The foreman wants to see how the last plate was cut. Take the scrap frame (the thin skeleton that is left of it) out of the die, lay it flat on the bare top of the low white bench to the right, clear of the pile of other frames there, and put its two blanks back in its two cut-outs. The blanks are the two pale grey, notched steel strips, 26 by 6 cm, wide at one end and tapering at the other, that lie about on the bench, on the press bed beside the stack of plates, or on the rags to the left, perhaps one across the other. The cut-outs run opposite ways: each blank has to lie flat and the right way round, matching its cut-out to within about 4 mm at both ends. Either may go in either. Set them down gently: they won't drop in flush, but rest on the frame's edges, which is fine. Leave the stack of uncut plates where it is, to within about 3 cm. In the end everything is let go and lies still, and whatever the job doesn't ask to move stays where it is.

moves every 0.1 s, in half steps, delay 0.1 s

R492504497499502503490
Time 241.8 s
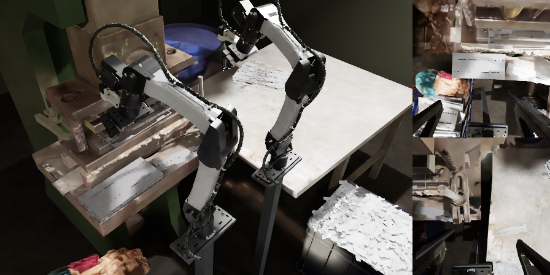C540 R524659538467588535568496573093 L438661447467589531566498575093

R484506491498506505490
R462516480496514512484
R444522468495522519489
R425528450492534533484
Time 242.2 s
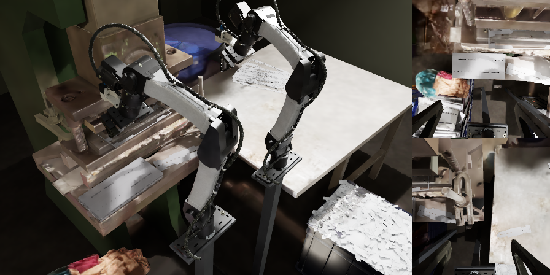C540 R519662535465588533569500572073 L438661447467589531566498575093

R412528445489544543490
R400530436486554553485
R394530438483560560490
R390532440479566566484
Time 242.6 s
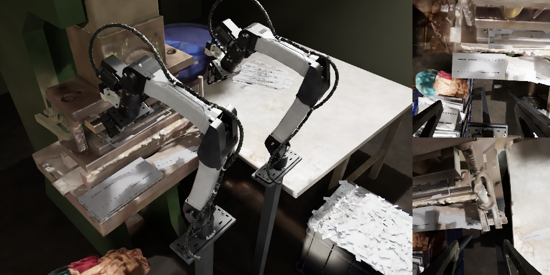C540 R504671520455584532577518561054 L438661447467589531566498575093

R390528444478572571489
R388522445477576578484
R388520445474578581490
R388516445472582586485
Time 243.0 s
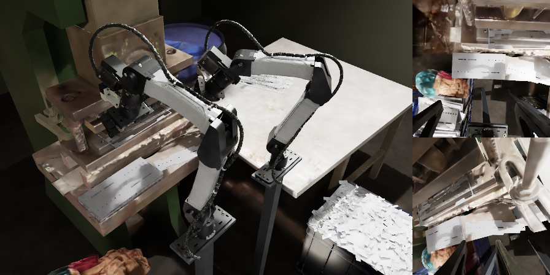C540 R488682505443574535581545537034 L438661447467589531566498575093

R384512445471584589490
R381506444468582592494
R386496444467580597500
R405482456468572592500
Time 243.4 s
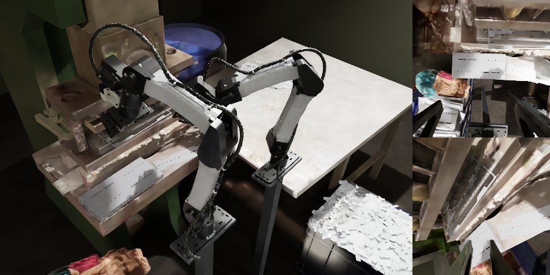C540 R468690490432558546567574505024 L438661447467589531566498575093

R425476463471564585500
R451470480477550567500
R466464490483538554500
R481462501489526539500
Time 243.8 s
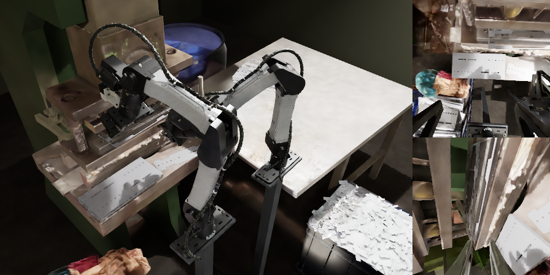C540 R458691482428543555540590483024 L438661447467589531566498575093

R490468508494518524500
R495478509499512513500
R498484507501510508500
R498488505502508506500
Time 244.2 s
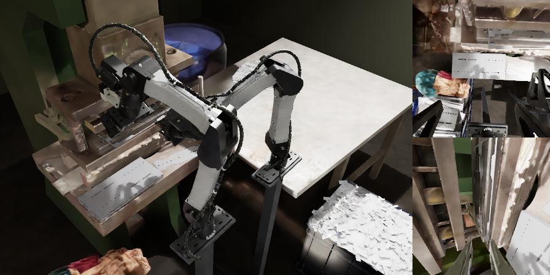C540 R457689483428538558531593478024 L438661447467589531566498575093

R500490504501506504500
R499494503
hold
hold
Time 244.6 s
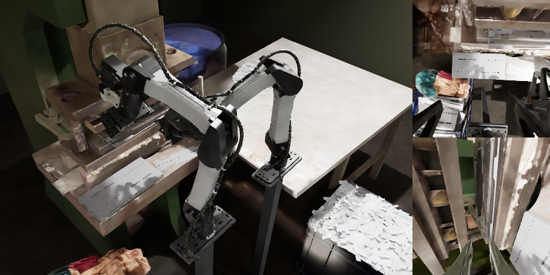C540 R457687483429536560528593477024 L438661447467589531566498575093

hold
hold
hold
R498512501506500504500
R497522503510500509500
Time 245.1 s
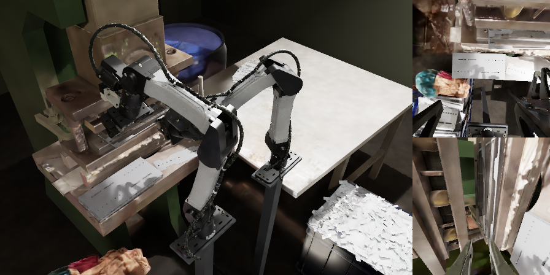C540 R457687483428535560527594477024 L438661447467589531566498575093

R495542510517500517500
R496558517524498523500
R482556526528498528500
R468538534527498535500
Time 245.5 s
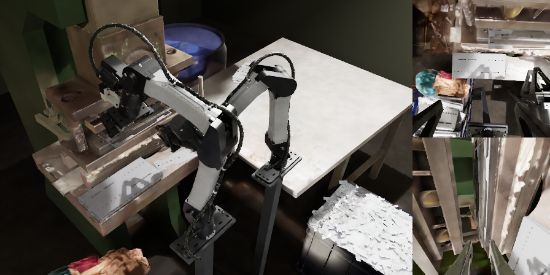C540 R456699484426526562523597487024 L438661447467589531566498575093

R455508544524498538500
R451490549519498538500
R452476542514496531500
R451472534510492524500
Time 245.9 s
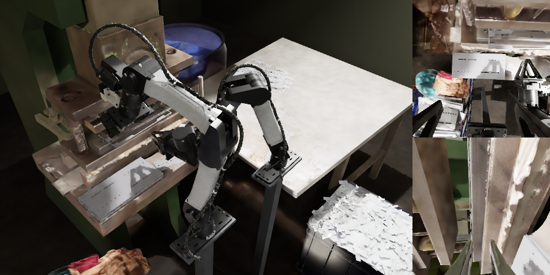C540 R449707493426510567511599497024 L438661447467589531566498575093

R456468524507490519500
R462478519506490510500
R472492511506490504500
R479498506504490500500
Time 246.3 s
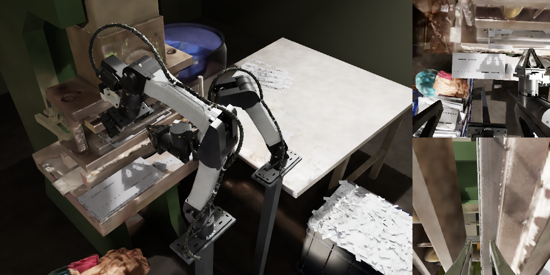C540 R444702497426503567502600498024 L438661447467589531566498575093

R487502501504490499500
R491502499503492497500
R493504498503492497475
R493504498505492496475
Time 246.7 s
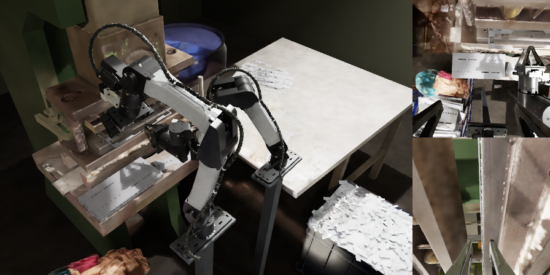C540 R443702497425502566501600498009 L438661447467589531566498575093

R493504498505492496491
R496504500503492497500
R496502500503494497500
hold
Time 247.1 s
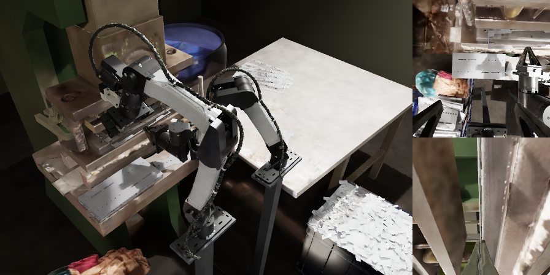C540 R442702497424502565502600499002 L438661447467589531566498575093

hold
R501504497
R502504499
R503504501
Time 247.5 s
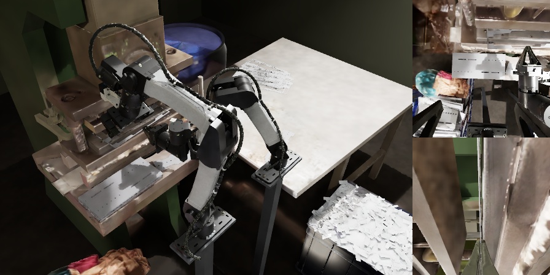C540 R442702497423502564502600500002 L438661447467589531566498575093

R503504501
R503504501
R504504500
R503504501
R503504501
R503504501
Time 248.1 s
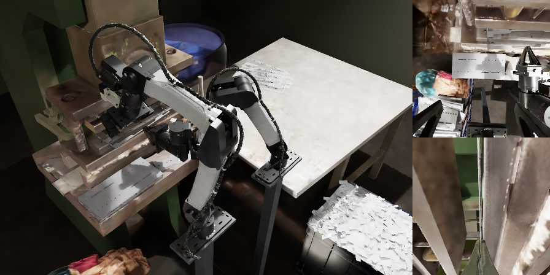C540 R442702497423502564502600500002 L438661447467589531566498575093

R503504501
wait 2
R505494496
R508484493
R527470470
R546458452
R578454420
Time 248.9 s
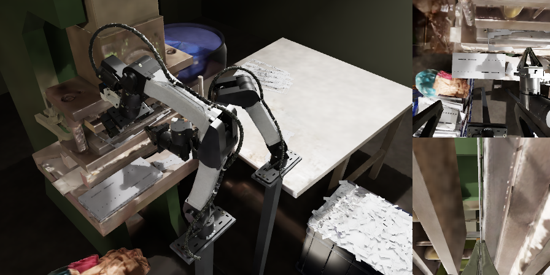C540 R445701494423504563505600500002 L438661447467589531566498575093

R602452404
R615436410500504504499
R618416423498506505499
R613400449497508503499
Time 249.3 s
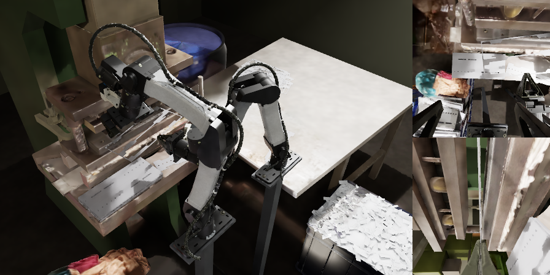C540 R462695476419505558509600503002 L438661447467589531566498575093

R611398465498508501499
R609414483502506495499
R609432494506506489499
R608444518508508486499
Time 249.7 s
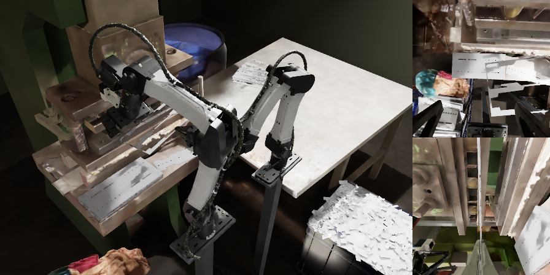C540 R478678469417504556508600503002 L438661447467589531566498575093

R608446535510510487499
R607452570509518490499
R607456591511524489499
R604462616510534492499
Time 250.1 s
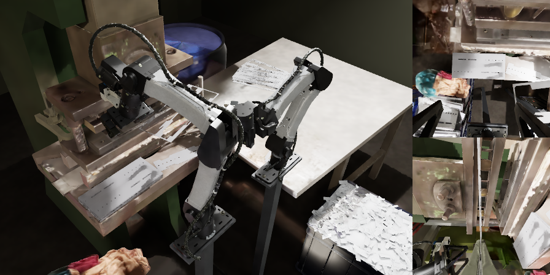C540 R495668476419506559511599505002 L438661447467589531566498575093

R603464631508542493499
R606462643504554499499
R611460645501560502499
R618454636498564505499
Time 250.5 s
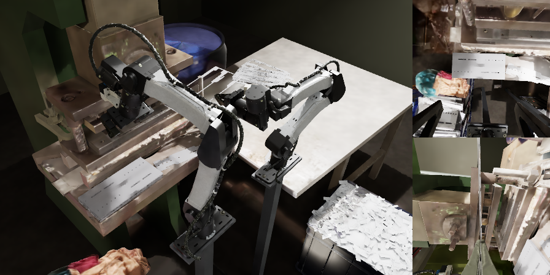C540 R511663499436505576514599505002 L438661447467589531566498575093

R627452631497566510499
R629458615496568512499
R629466604496568512499
R605480588494562507499
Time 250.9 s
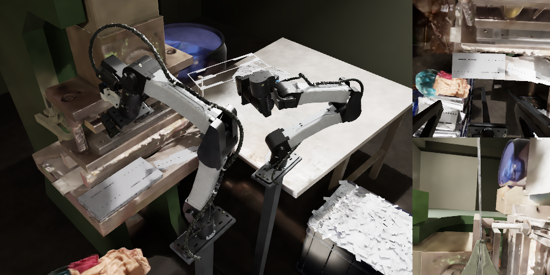C540 R531659520470505595513599499002 L438661447467589531566498575093

R585490578492556507499
R549516580490544506499
R516534584487536505499
R492562595484524508499
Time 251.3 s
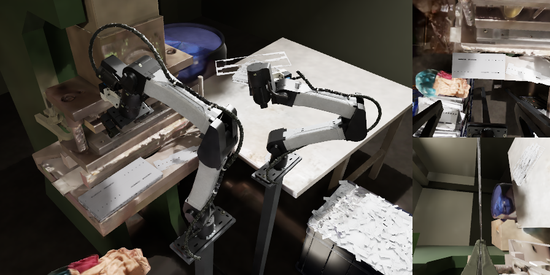C540 R545662534506511599516598488002 L438661447467589531566498575093

R476580604483514511499
R479588611483506517499
R483582614485500523499
R489576614487492527499
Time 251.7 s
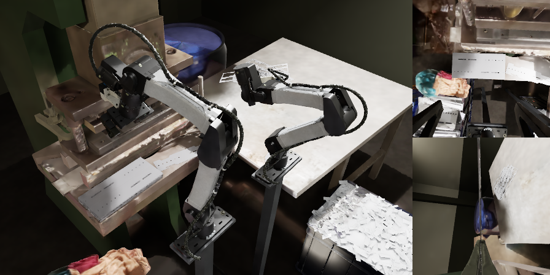C540 R546683551521528594521592468002 L438661447467589531566498575093

R489570614489486526499
R491570613491478525499
R490564616492474524499
R489564614494466524499
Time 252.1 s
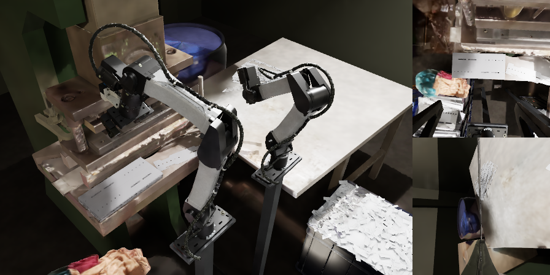C540 R551705567519547586517585450002 L438661447467589531566498575093

R487560615496460523499
R483548616504452526499
R481536621513446527499
R484536614519442527499
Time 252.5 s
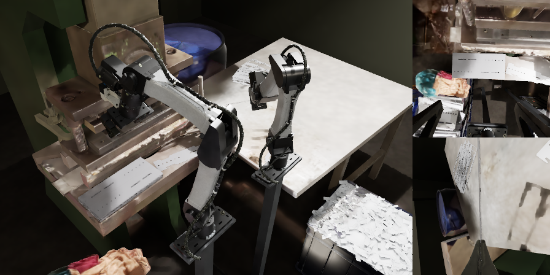C540 R556727578502563577518576437002 L438661447467589531566498575093

R490540605523442525499
R496546588528444523499
R502548577533446524499
R504552559536452520499
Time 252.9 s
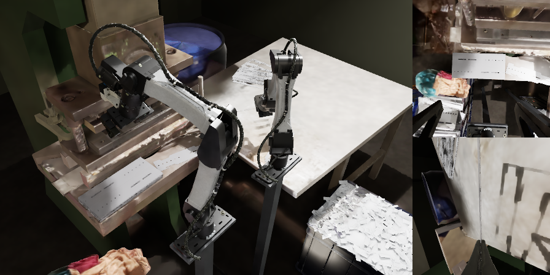C540 R560746586477565573521576438002 L438661447467589531566498575093

R505554550539458517499
R496540540539468512499
R492528535537474507499
R489512528528484506499
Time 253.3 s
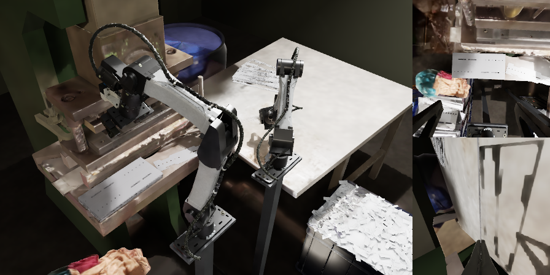C540 R563761589462556574523583449002 L438661447467589531566498575093

R488508520519488505499
R491498514513494506499
R492494512509496505499
R494492511506496504499
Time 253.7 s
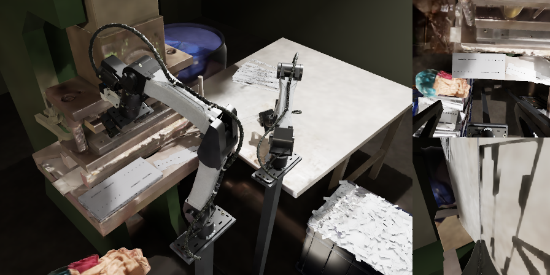C540 R562763589459552575525585454002 L438661447467589531566498575093

R495492510506498504499
R495492510506498504499
R496492512506498504499
R496492512506498504499
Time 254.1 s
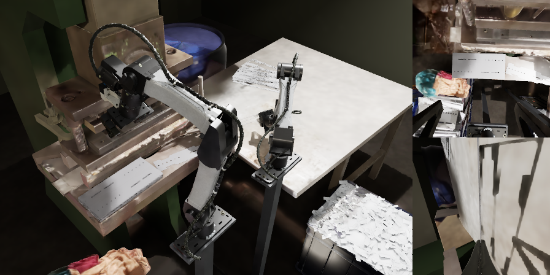C540 R562763590458552575525586455002 L438661447467589531566498575093

R497492510505500502499
R498492507
R500492506
R502492506
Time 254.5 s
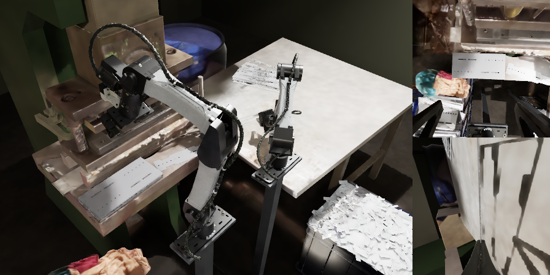C540 R562763590457550575523586456002 L438661447467589531566498575093

R501494504
R501496504
hold
hold
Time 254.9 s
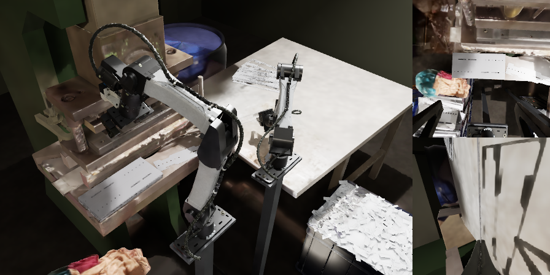C540 R562762591458549576523587456002 L438661447467589531566498575093

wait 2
R500506500499500498507
R500512500497500497500
R502526499491500495500
R504540499486500492500
R503554492478500487500
R503562486470500484500
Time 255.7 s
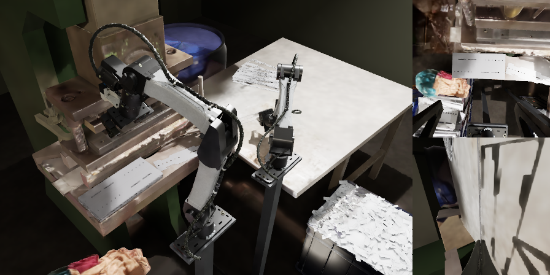C540 R562764593458551575525586456002 L438661447467589531566498575093

R502564478463500482500
R505570468459502482500
R506570461458502480500
R507566458459502482507
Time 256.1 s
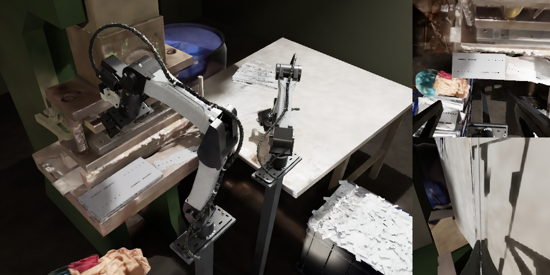C540 R562768594460558571530581450003 L438661447467589531566498575093

R506558461461502483500
R505550464464502486500
R504540466470502488500
R504532466475502491500
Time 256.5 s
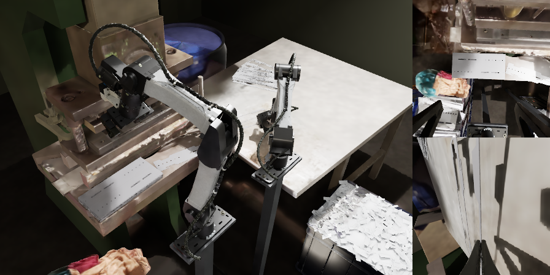C540 R563772593463566565533575443004 L438661447467589531566498575093

R504526466477502492514
R505522468480502493505
R504514473484502493506
R502504478490500495500
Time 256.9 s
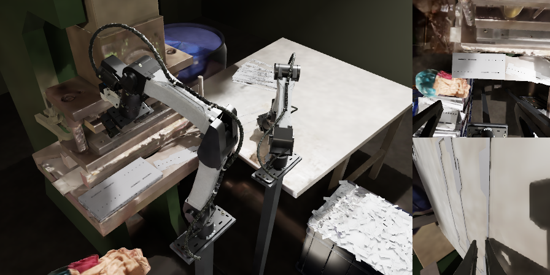C540 R563775590465571562533571438010 L438661447467589531566498575093

R504498477491498495507
R506494476492498497500
R511488474494498496500
R513484473
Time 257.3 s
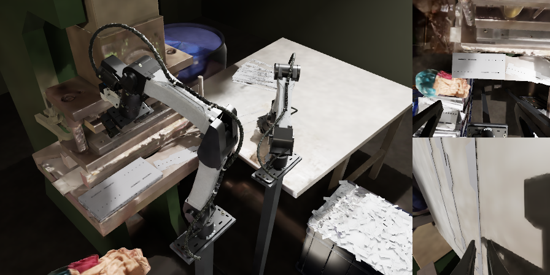C540 R563776587465573560534569436016 L438661447467589531566498575093

R524468463
R531452453
R533438457494494490500
R530432467489488483500
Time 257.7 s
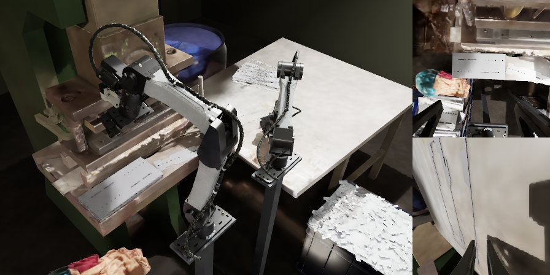C540 R568771581468574559534567435016 L438661447467589531566498575093

R528462467474474467515
R532498455456464455515
R545526435440458446526
R552532413431454444519
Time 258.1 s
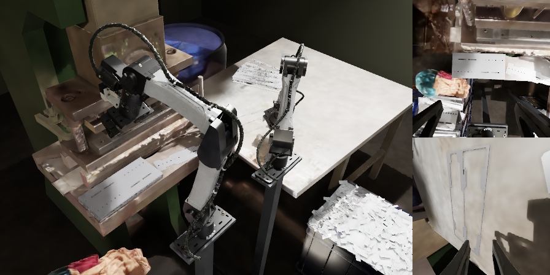C540 R573765583474583549553555436039 L438661447467589531566498575093

R562518396427452445528
R569502391424450448518
R566484401431456456524
R564472406437462465515
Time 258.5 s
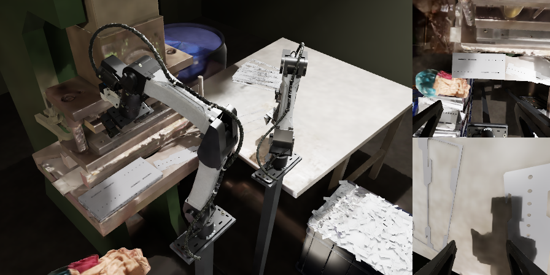C540 R582766576490597521577521439073 L438661447467589531566498575093

R545486413449472475508
R530498424457480485500
R514502438468486491500
R507502452476492494500
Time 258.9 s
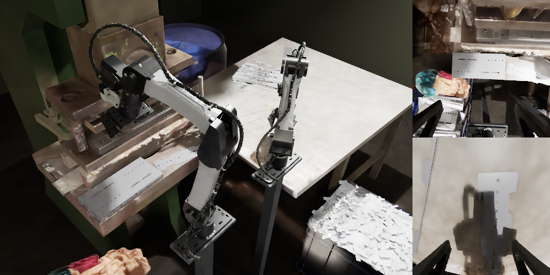C540 R588764570499600506584504446081 L438661447467589531566498575093

R505502459481494497500
R502502463482496498500
R502502463482498498500
R501502465482498498500
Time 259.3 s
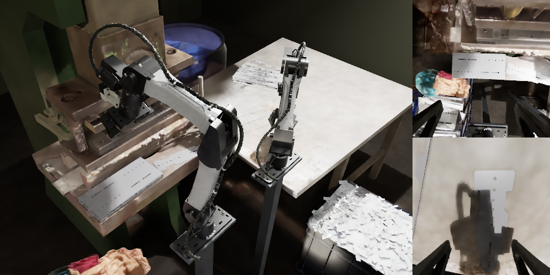C540 R588764569500600504585502447081 L438661447467589531566498575093

R501502470485498500500
R501502476489500500500
R500502485494500500500
R501502491
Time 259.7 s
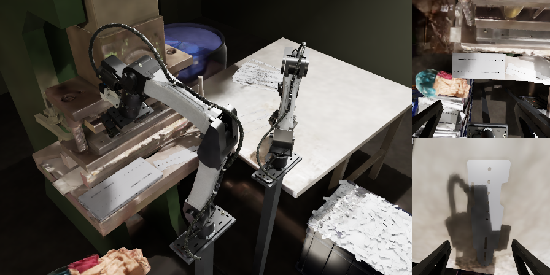C540 R589764566501600499585499448081 L438661447467589531566498575093

R500502496
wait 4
R501508497
R503516497
R504532494
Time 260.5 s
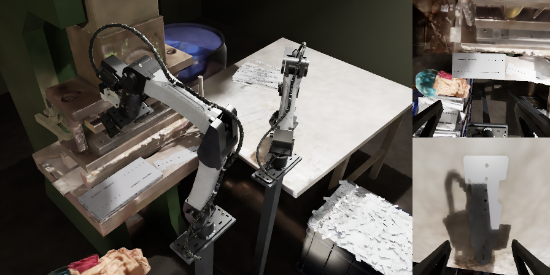C540 R589765565500600498585498448081 L438661447467589531566498575093

R505544491
R504550494
R504550499
R502544506
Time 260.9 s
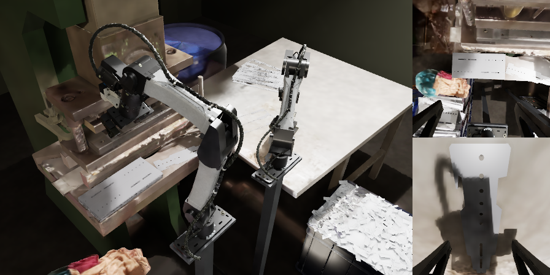C540 R590772563500600496585498447081 L438661447467589531566498575093

R503536507
R502526510
R502520510
R502514510
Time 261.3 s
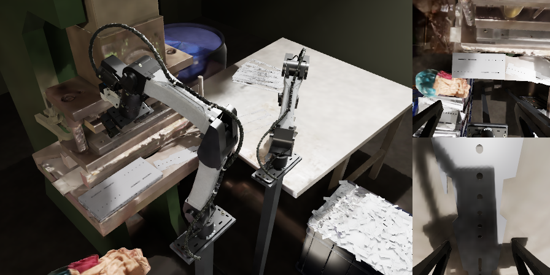C540 R590777562500600496585498448081 L438661447467589531566498575093

R501512508
R500512506
R500512506
R500512506
R500512506
R500512506
R500512506
R500512506
R500512506
R500512506
R500512506
R500512506
R500512506
R500512506
R500512506504502499461
R500512506504502499461
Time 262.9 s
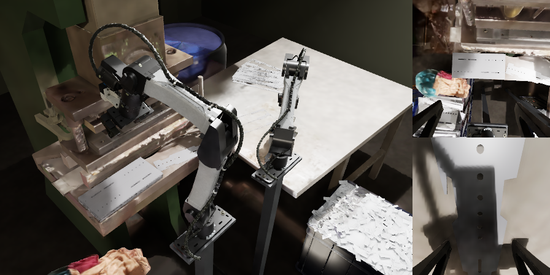C540 R590777563500600497585499448064 L438661447467589531566498575093

R501510504502502499478
R501510502502500499484
R501510502502500499484
R501510502502500499484
R501510502
R501510502
R501510502
R501510502
R501510502
R501510502
R501510502
R501510502
R501510502
R501510502
R501510502
R501510502
R501510502
R501500502
R501490504
R494462511500486500490
R488436518500474500490
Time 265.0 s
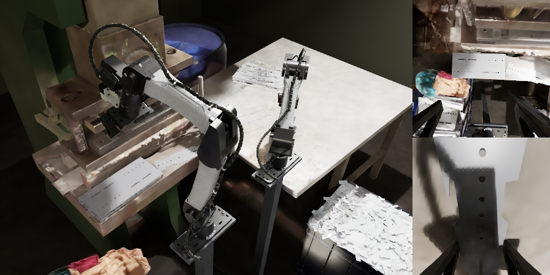C540 R590777563500600497586499448059 L438661447467589531566498575093

R470438538498438501490
R455442556497410503490
R439456575500384504490
R434474573498372505490
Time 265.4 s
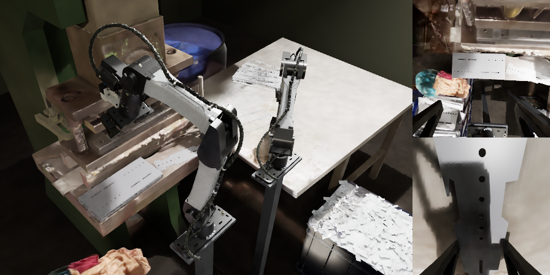C540 R586771572501600498598499481059 L438661447467589531566498575093

R432486557493366505490
R433486548491364504490
R434476552493362503490
R434466561494362502490
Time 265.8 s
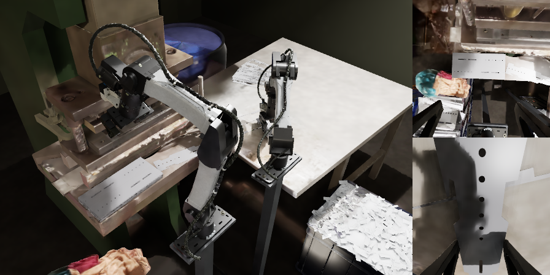C540 R576772585502600499590499544059 L438661447467589531566498575093

R431470553494360502490
R430478540492360501490
R427482529489360500490
R427480527489360500490
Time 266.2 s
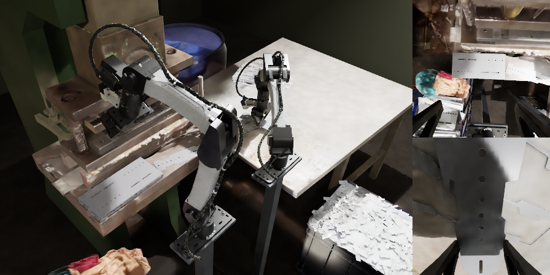C540 R566770598503600502542497591059 L438661447467589531566498575093

R425470527494364500490
R424462530496366500490
R433472522496384500490
R441488515496400500490
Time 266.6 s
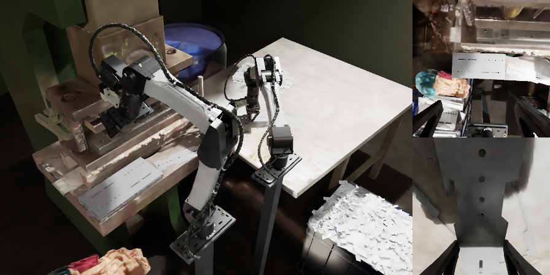C540 R554767607503600506479495598059 L438661447467589531566498575093

R462506496493430498490
R479516485491456499490
R490506485491476499490
R493492492494486500490
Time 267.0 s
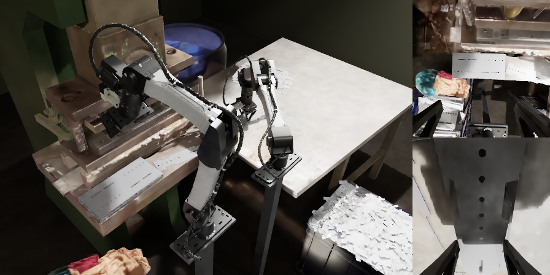C540 R549772607502600504454498589059 L438661447467589531566498575093

R490482497496492501490
R490478497499494503490
R491480495
R491480493
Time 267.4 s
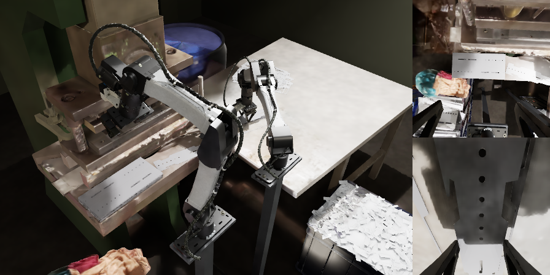C540 R549772607502600504451498587059 L438661447467589531566498575093

R491480493
R491482495
R491482499
R492482501
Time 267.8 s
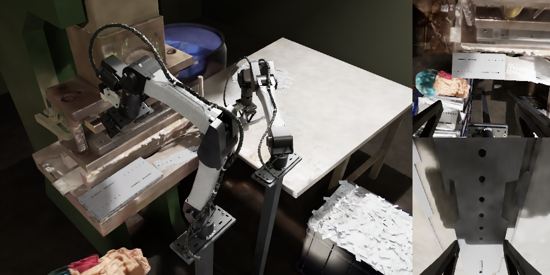C540 R549772606503600502450500587059 L438661447467589531566498575093

R495482504
R497482508
R499484509
R498490507
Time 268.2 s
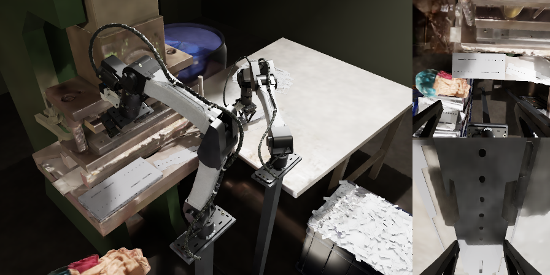C540 R548770606502600502450499587059 L438661447467589531566498575093

R500498504
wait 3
R497506508
R492510514499498498490
R488518520
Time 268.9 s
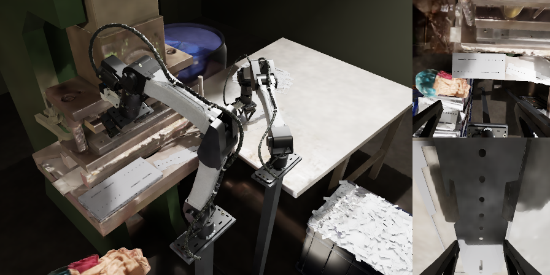C540 R548768608501600504450497587059 L438661447467589531566498575093

R486538514497494497490
R493564492490496495490
R497576475485496495490
R502568473485498495490
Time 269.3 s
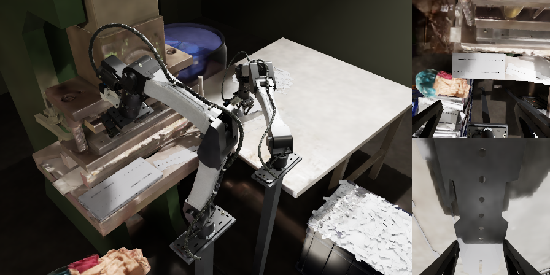C540 R545768613500600507448494585059 L438661447467589531566498575093

R505554479490498495490
R505542485492498497490
R505538485494498496490
R505538485494500496490
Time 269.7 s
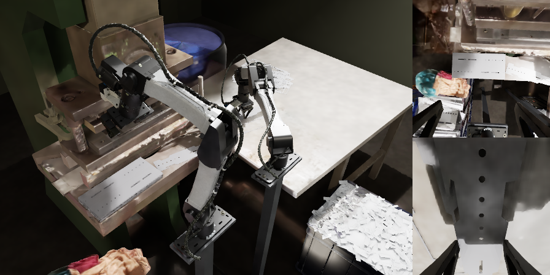C540 R545770612501600506448496585059 L438661447467589531566498575093

R505538485494500496490
R505538485494500496490
R505540485494500496490
R504536488494500496490
R505530490
R504512499
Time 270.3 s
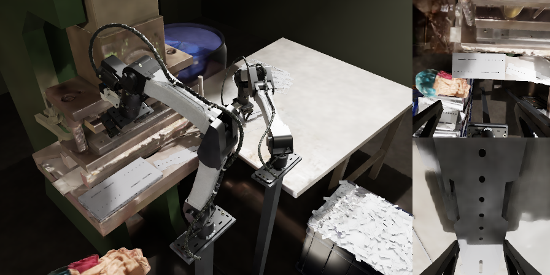C540 R545776609502600502448500585059 L438661447467589531566498575093

R500496506
R499490509
R499490509
R498492507
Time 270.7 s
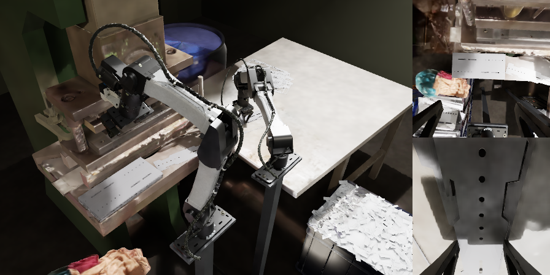C540 R546776610503600502448500585059 L438661447467589531566498575093

R500494504
R499494503
R499496503
R501496502
R501496502
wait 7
R500496500500500500514
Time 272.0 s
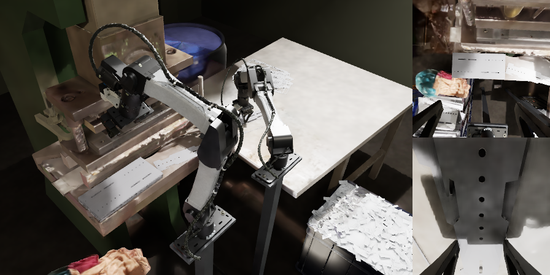C540 R546776610503600503448499585059 L438661447467589531566498575093

R500496500500500500510
R500498500500500500507
hold
hold
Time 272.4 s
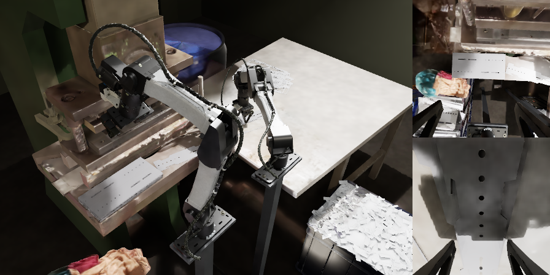C540 R546776610503600503448499585068 L438661447467589531566498575093

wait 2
R500486500
R500476500
R498444494
R496414489498498501500
R493376471494498502500
R489354457493496503500
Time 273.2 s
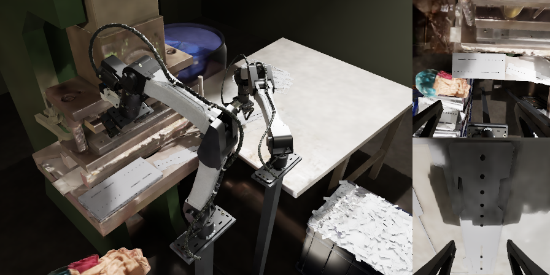C540 R546765610503600504448498585068 L438661447467589531566498575093

R486352426489494504500
R485356407485494506500
R487368389483494507500
R486376383483492507500
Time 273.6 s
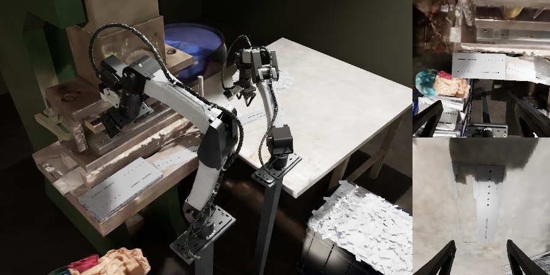C540 R544739601501600502446499584068 L438661447467589531566498575093

R486386370481492505500
R481390365481492505500
R477398359483494507500
R476404351483496507500
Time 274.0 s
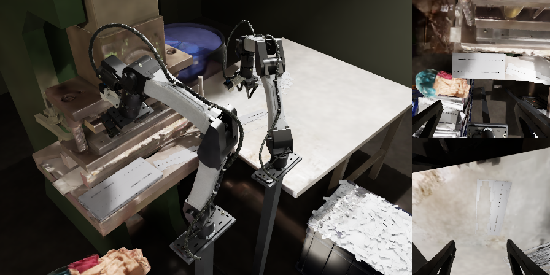C540 R542718583500600499443501582068 L438661447467589531566498575093

R473412345484498504500
R469416345484500504500
R465426340486502503505
R463432336486504503505
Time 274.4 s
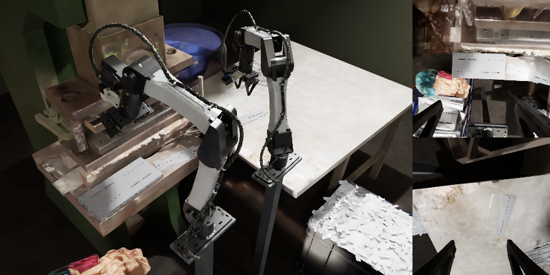C540 R537701561498600498440501580070 L438661447467589531566498575093

R456442333487506501505
R448450336489506500500
R433464341489508500500
R424474350489510500500
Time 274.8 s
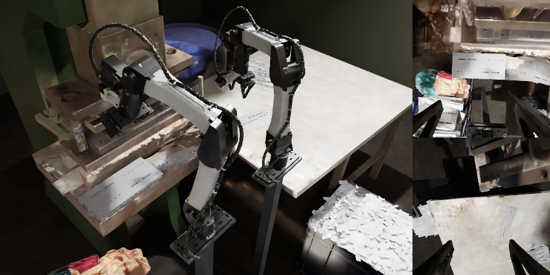C540 R527690536496600499436498577074 L438661447467589531566498575093

R414490362487512501500
R408502369488514498500
R411536378490520495505
R415564383493522494505
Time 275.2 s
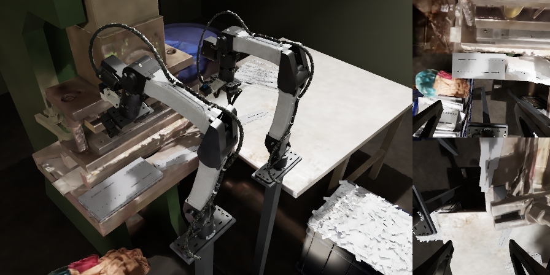C540 R512687514495600498433498574076 L438661447467589531566498575093

R429608407497528493505
R434638431504530494500
R426652475509530494500
R410652507512526497500
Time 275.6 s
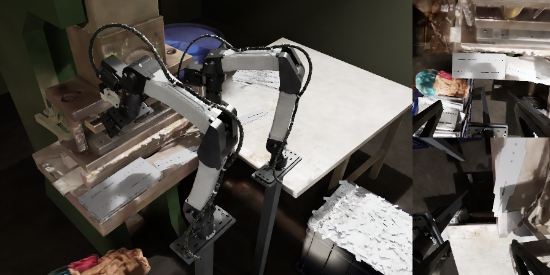C540 R504704498502600497438504578081 L438661447467589531566498575093

R401618539510520505500
R407590554509514507500
R429554549507510508500
R444532544506506509500
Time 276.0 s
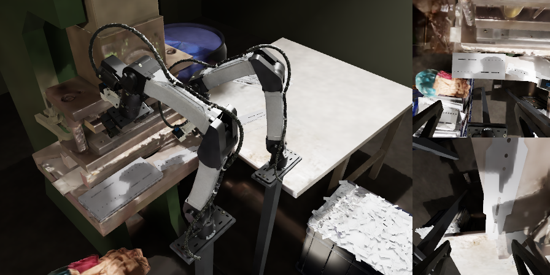C540 R493720503504600500444502583081 L438661447467589531566498575093

R463518527503504507500
R481516516
R488516509
R492518507
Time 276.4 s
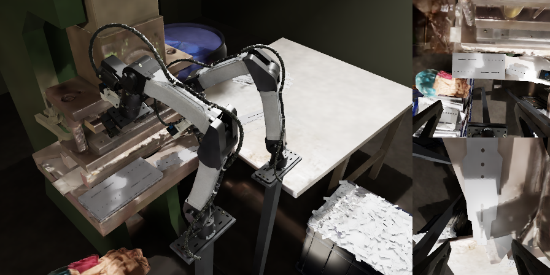C540 R489720506500600502445498584081 L438661447467589531566498575093

R492518507
R492518507
R493514505
R494508502
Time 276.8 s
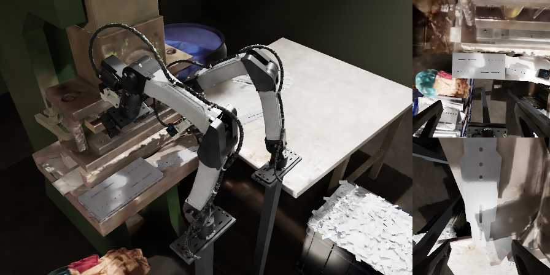C540 R489722506501600502446499584081 L438661447467589531566498575093

hold
hold
hold
hold
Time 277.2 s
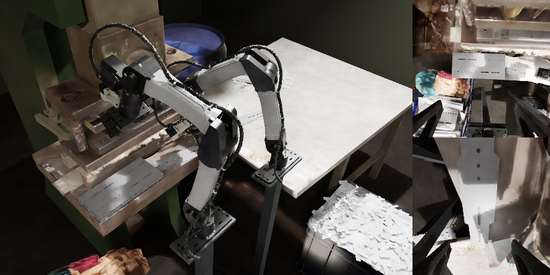C540 R488722506500600502446498584081 L438661447467589531566498575093

hold
R501508497
R502516495
R502532493
R503546490
R508560488
R506564489
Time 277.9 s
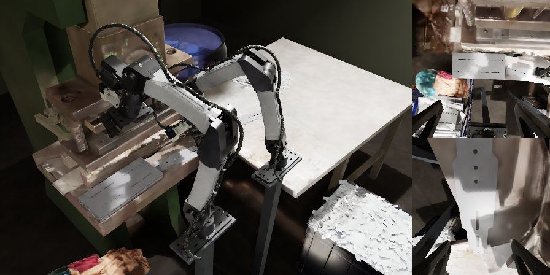C540 R488727507500600502446498584081 L438661447467589531566498575093

R505554490
R501546491
R502536493
R503530492
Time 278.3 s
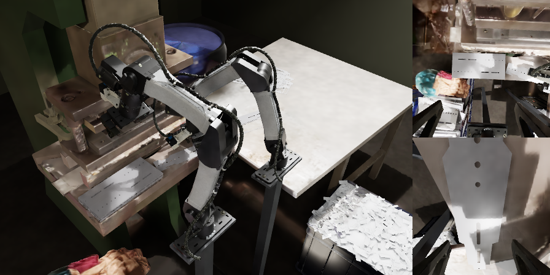C540 R488734506500600502445498584081 L438661447467589531566498575093

R505524491
R507518491
R509514490
R513512489
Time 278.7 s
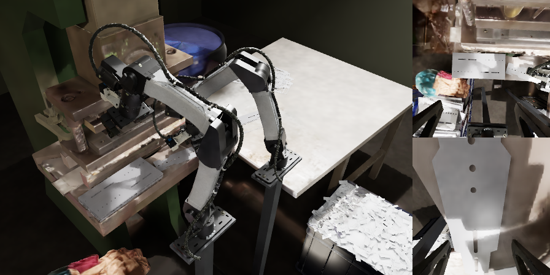C540 R487735507498600502446497584081 L438661447467589531566498575093

R515512488
R515512490500500494500
R512508491
R512508491
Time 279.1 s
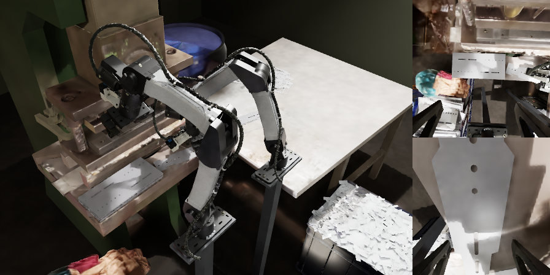C540 R487736506499600503445497584081 L438661447467589531566498575093

R512508491
R510506494
R510506494
R510506494
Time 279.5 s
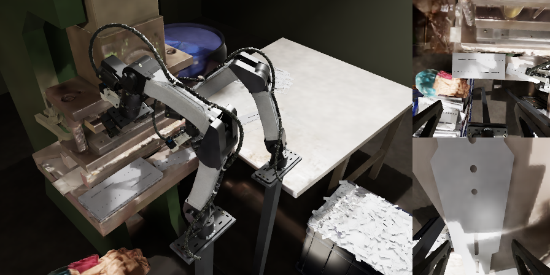C540 R487736506499600504446496584081 L438661447467589531566498575093

R510506494
R510506494
R510506494
R510506494
R510506494
R510506494496500495461
R510506494496500495461
R513506490494500496478
R506508500497500499484
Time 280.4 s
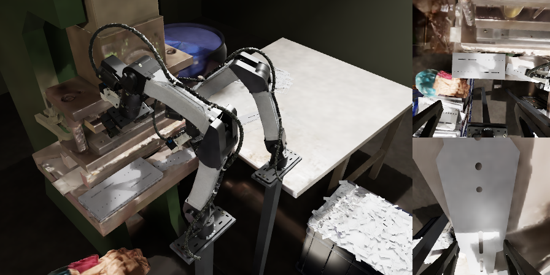C540 R487736505500600503445497584059 L438661447467589531566498575093

R506508500497500499484
R506508498497500497484
R506508498
R506508498
R506508500
R506506500
R506508498
R506508498
R506508498
R506508498
R506508498
R506508498
R506508498
R506508498
R506506498
R509496496
R510484494
R521452483
R533422474
R560382483496516501490
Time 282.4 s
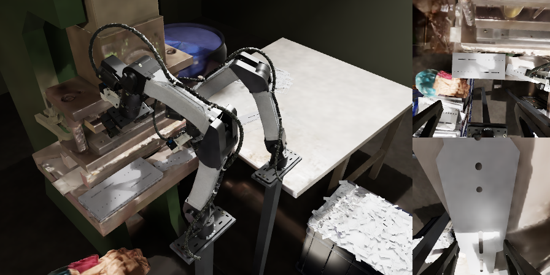C540 R491735503504600501445501584059 L438661447467589531566498575093

R569348496497532510490
R591336512496554517490
R609342521493568516490
R630362518492578512490
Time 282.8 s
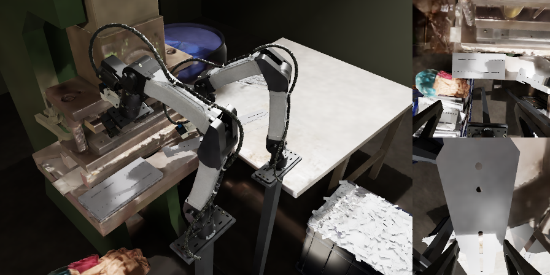C540 R503713504497600499464500593059 L438661447467589531566498575093

R638374506489582511490
R645390503494592511490
R648400504500602511490
R634426529509614505490
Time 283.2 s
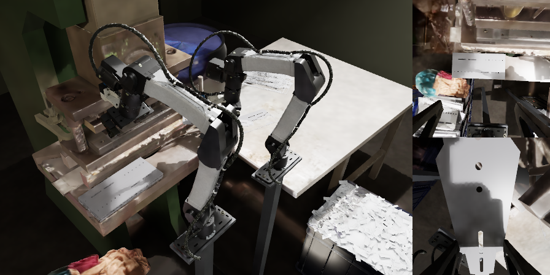C540 R527696506491600498510503599059 L438661447467589531566498575093

R617446553514620499490
R580484593510622487490
R550508627506620483490
R524534648503610481490
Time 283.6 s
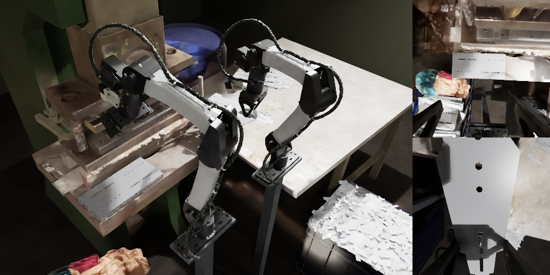C540 R543694514498600499567502574059 L438661447467589531566498575093

R510554662503602481490
R505564666511594485490
R505562670519592488490
R505562676523592489490
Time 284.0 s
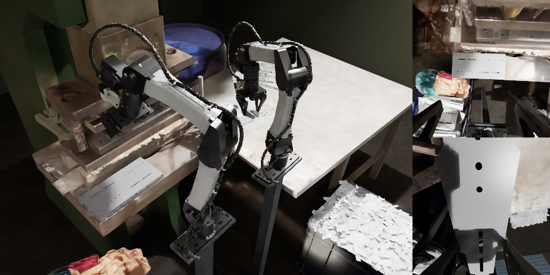C540 R545710532508598483594498533059 L438661447467589531566498575093

R506566680526594490490
R507568682529594491490
R509570681531596490490
R510572683533596491490
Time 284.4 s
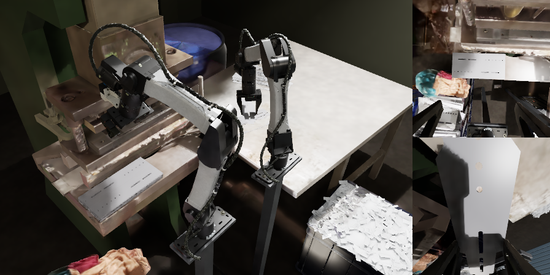C540 R546726553507597479599490488059 L438661447467589531566498575093

R512574682534598493490
R515580675534596493490
R517586669533596496490
R521596653531588496490
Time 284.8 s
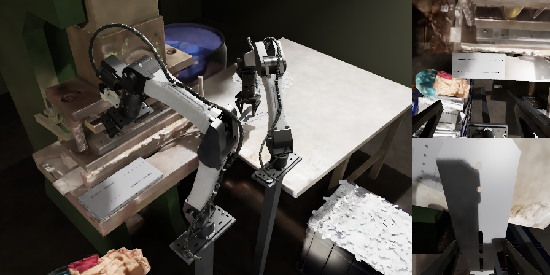C540 R548745574503598482582488444059 L438661447467589531566498575093

R523604639529582497490
R523594613526566496490
R518582596526552496490
R513548577525532497490
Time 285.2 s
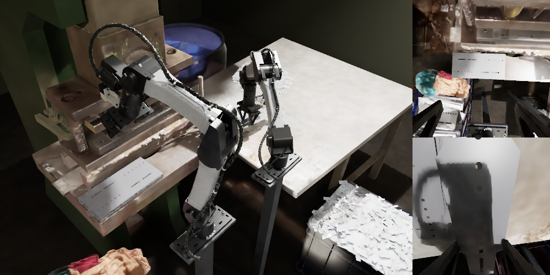C540 R550767584499599485558488419059 L438661447467589531566498575093

R510522569525520497490
R509494565523512498490
R510480563523508498490
R510476558520506496490
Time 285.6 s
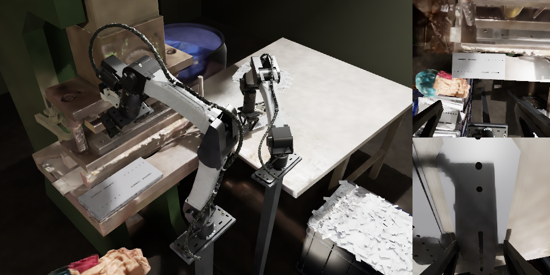C540 R549772586498599487552490415059 L438661447467589531566498575093

R512476553518504497490
R513476551517504495490
R513476549517504495490
R512480542516502496490
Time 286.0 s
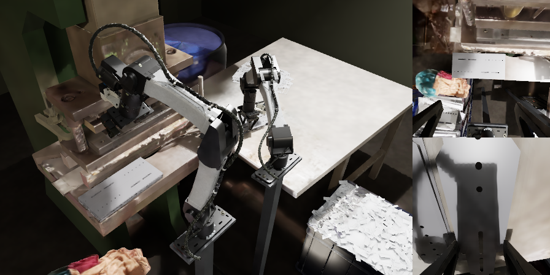C540 R550771589497600491551493414059 L438661447467589531566498575093

R509484529511500496490
R508488516507500495490
R504488511
R503490507
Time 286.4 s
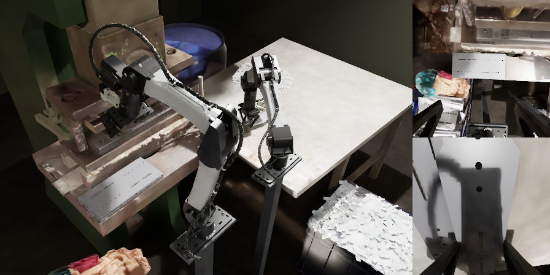C540 R551771592499600494551495414059 L438661447467589531566498575093

R500490506
R499492503
R499492503
R497492503
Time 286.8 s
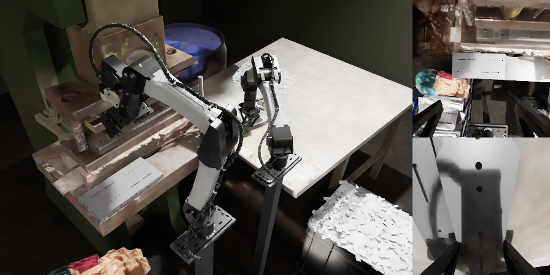C540 R551771592500600495551496414059 L438661447467589531566498575093

R497492503
R497492503
R499492503
R499492503
R499494503
R498496501
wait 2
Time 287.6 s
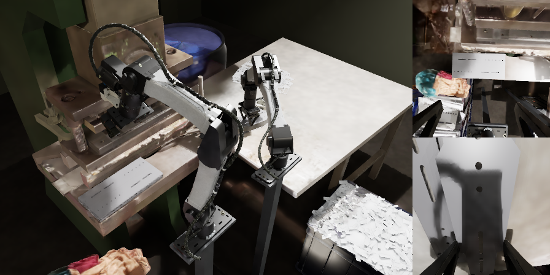C540 R551770593500600496551496414059 L438661447467589531566498575093

hold
R500508496
R500512496
R500520494
R500528494
R501532491
R499536487
R500538485
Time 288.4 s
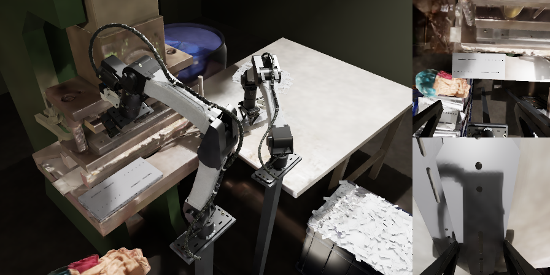C540 R551770595499600498551499414059 L438661447467589531566498575093

R501538480494498500490
R503538480492500501490
R502538478491500499490
R501538476491500499490
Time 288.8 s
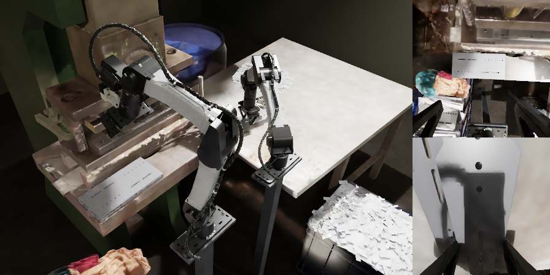C540 R551770595499600499551500414059 L438661447467589531566498575093

R501538476491498499490
R501538476491498499490
R502538478491500499490
R502534478491500499490
R502522484
R500506494
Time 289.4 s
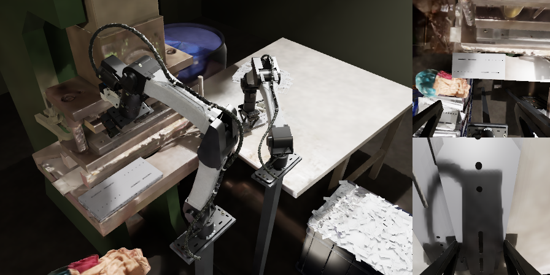C540 R551775592500600495551496414059 L438661447467589531566498575093

R499496503
R500494504
R500494504
R499494503
R499494503
R499496503
R499496503
R499496503
R499496503
R499496503
R499496503
R499496503
R499496503
R499496503
R499498503
R497498503
R497498503
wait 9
R498500501
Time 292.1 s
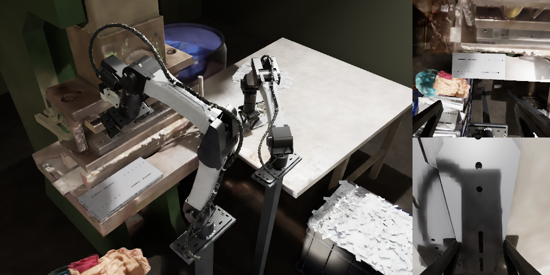C540 R551775592500600495551496414059 L438661447467589531566498575093

R497500499500502500490
hold
hold
R497500499
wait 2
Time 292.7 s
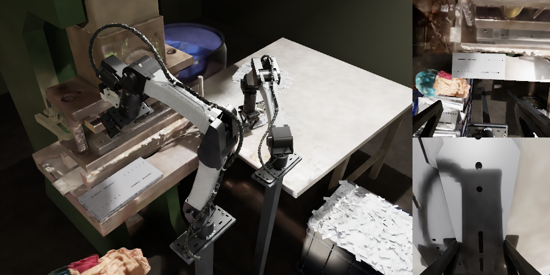C540 R551775592500600495550496413059 L438661447467589531566498575093

hold
hold
hold
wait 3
R500500500500500500514
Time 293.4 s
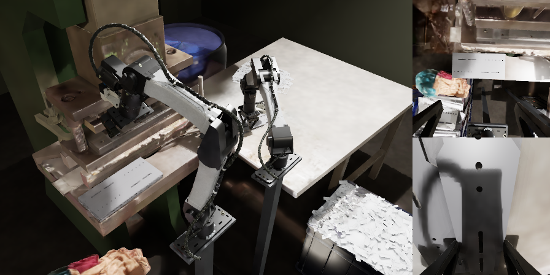C540 R551775592500600495550496413059 L438661447467589531566498575093

R500500500500500500510
R500500500500500500507
hold
hold
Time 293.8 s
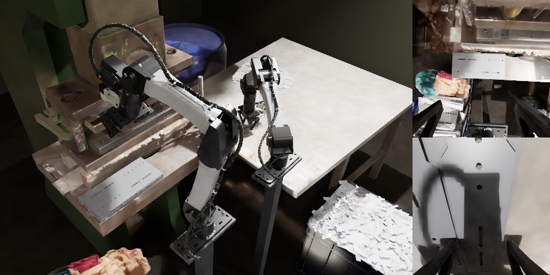C540 R551775592500600495550496413068 L438661447467589531566498575093

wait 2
R500492500
R500482500
R500456500
R500430500
R501396502
R500376500
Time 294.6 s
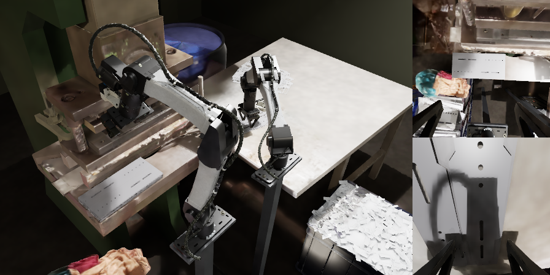C540 R551768593500600497550497413068 L438661447467589531566498575093

R502384493
R502396488
R502428482494500500500
R503452480491500499500
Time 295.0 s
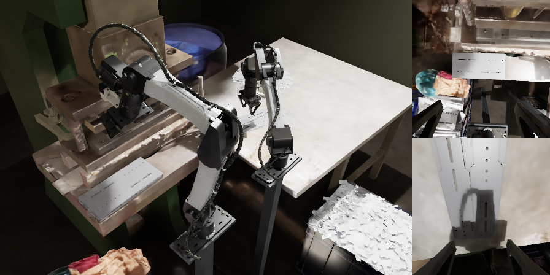C540 R550751595499600499550499413068 L438661447467589531566498575093

R503474481491500499500
R501484487494500500500
R501488491
R502490493
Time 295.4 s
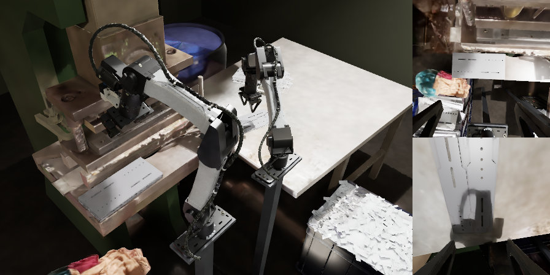C540 R551749593500600496550497413068 L438661447467589531566498575093

R500490496
R500490496
R501490497
R502490499
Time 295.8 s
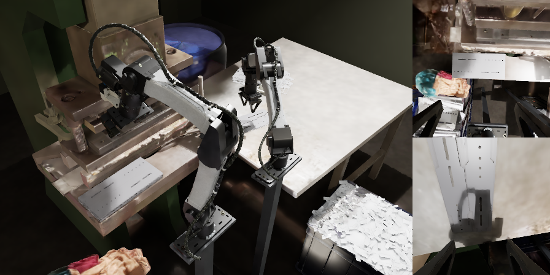C540 R551748593499600495550496413068 L438661447467589531566498575093

R501494502
R501496502
hold
hold
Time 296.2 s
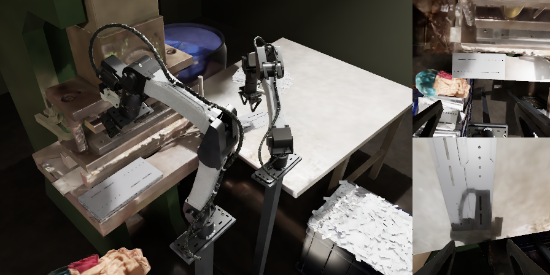C540 R550747593499600495550496413068 L438661447467589531566498575093

hold
hold
hold
hold
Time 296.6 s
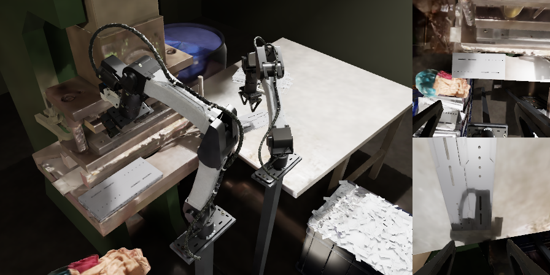C540 R550747593499600495550496413068 L438661447467589531566498575093

hold
hold
hold
hold
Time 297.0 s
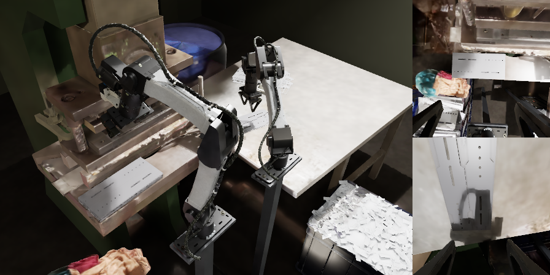C540 R550747593499600495550496413068 L438661447467589531566498575093

hold
hold
hold
hold
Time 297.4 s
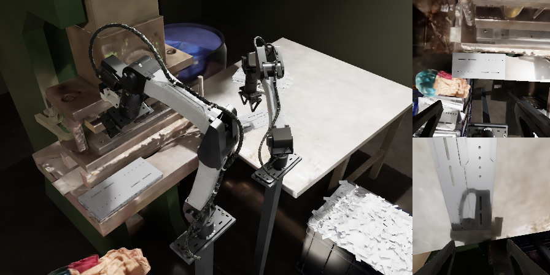C540 R550747593499600495550496413068 L438661447467589531566498575093

done
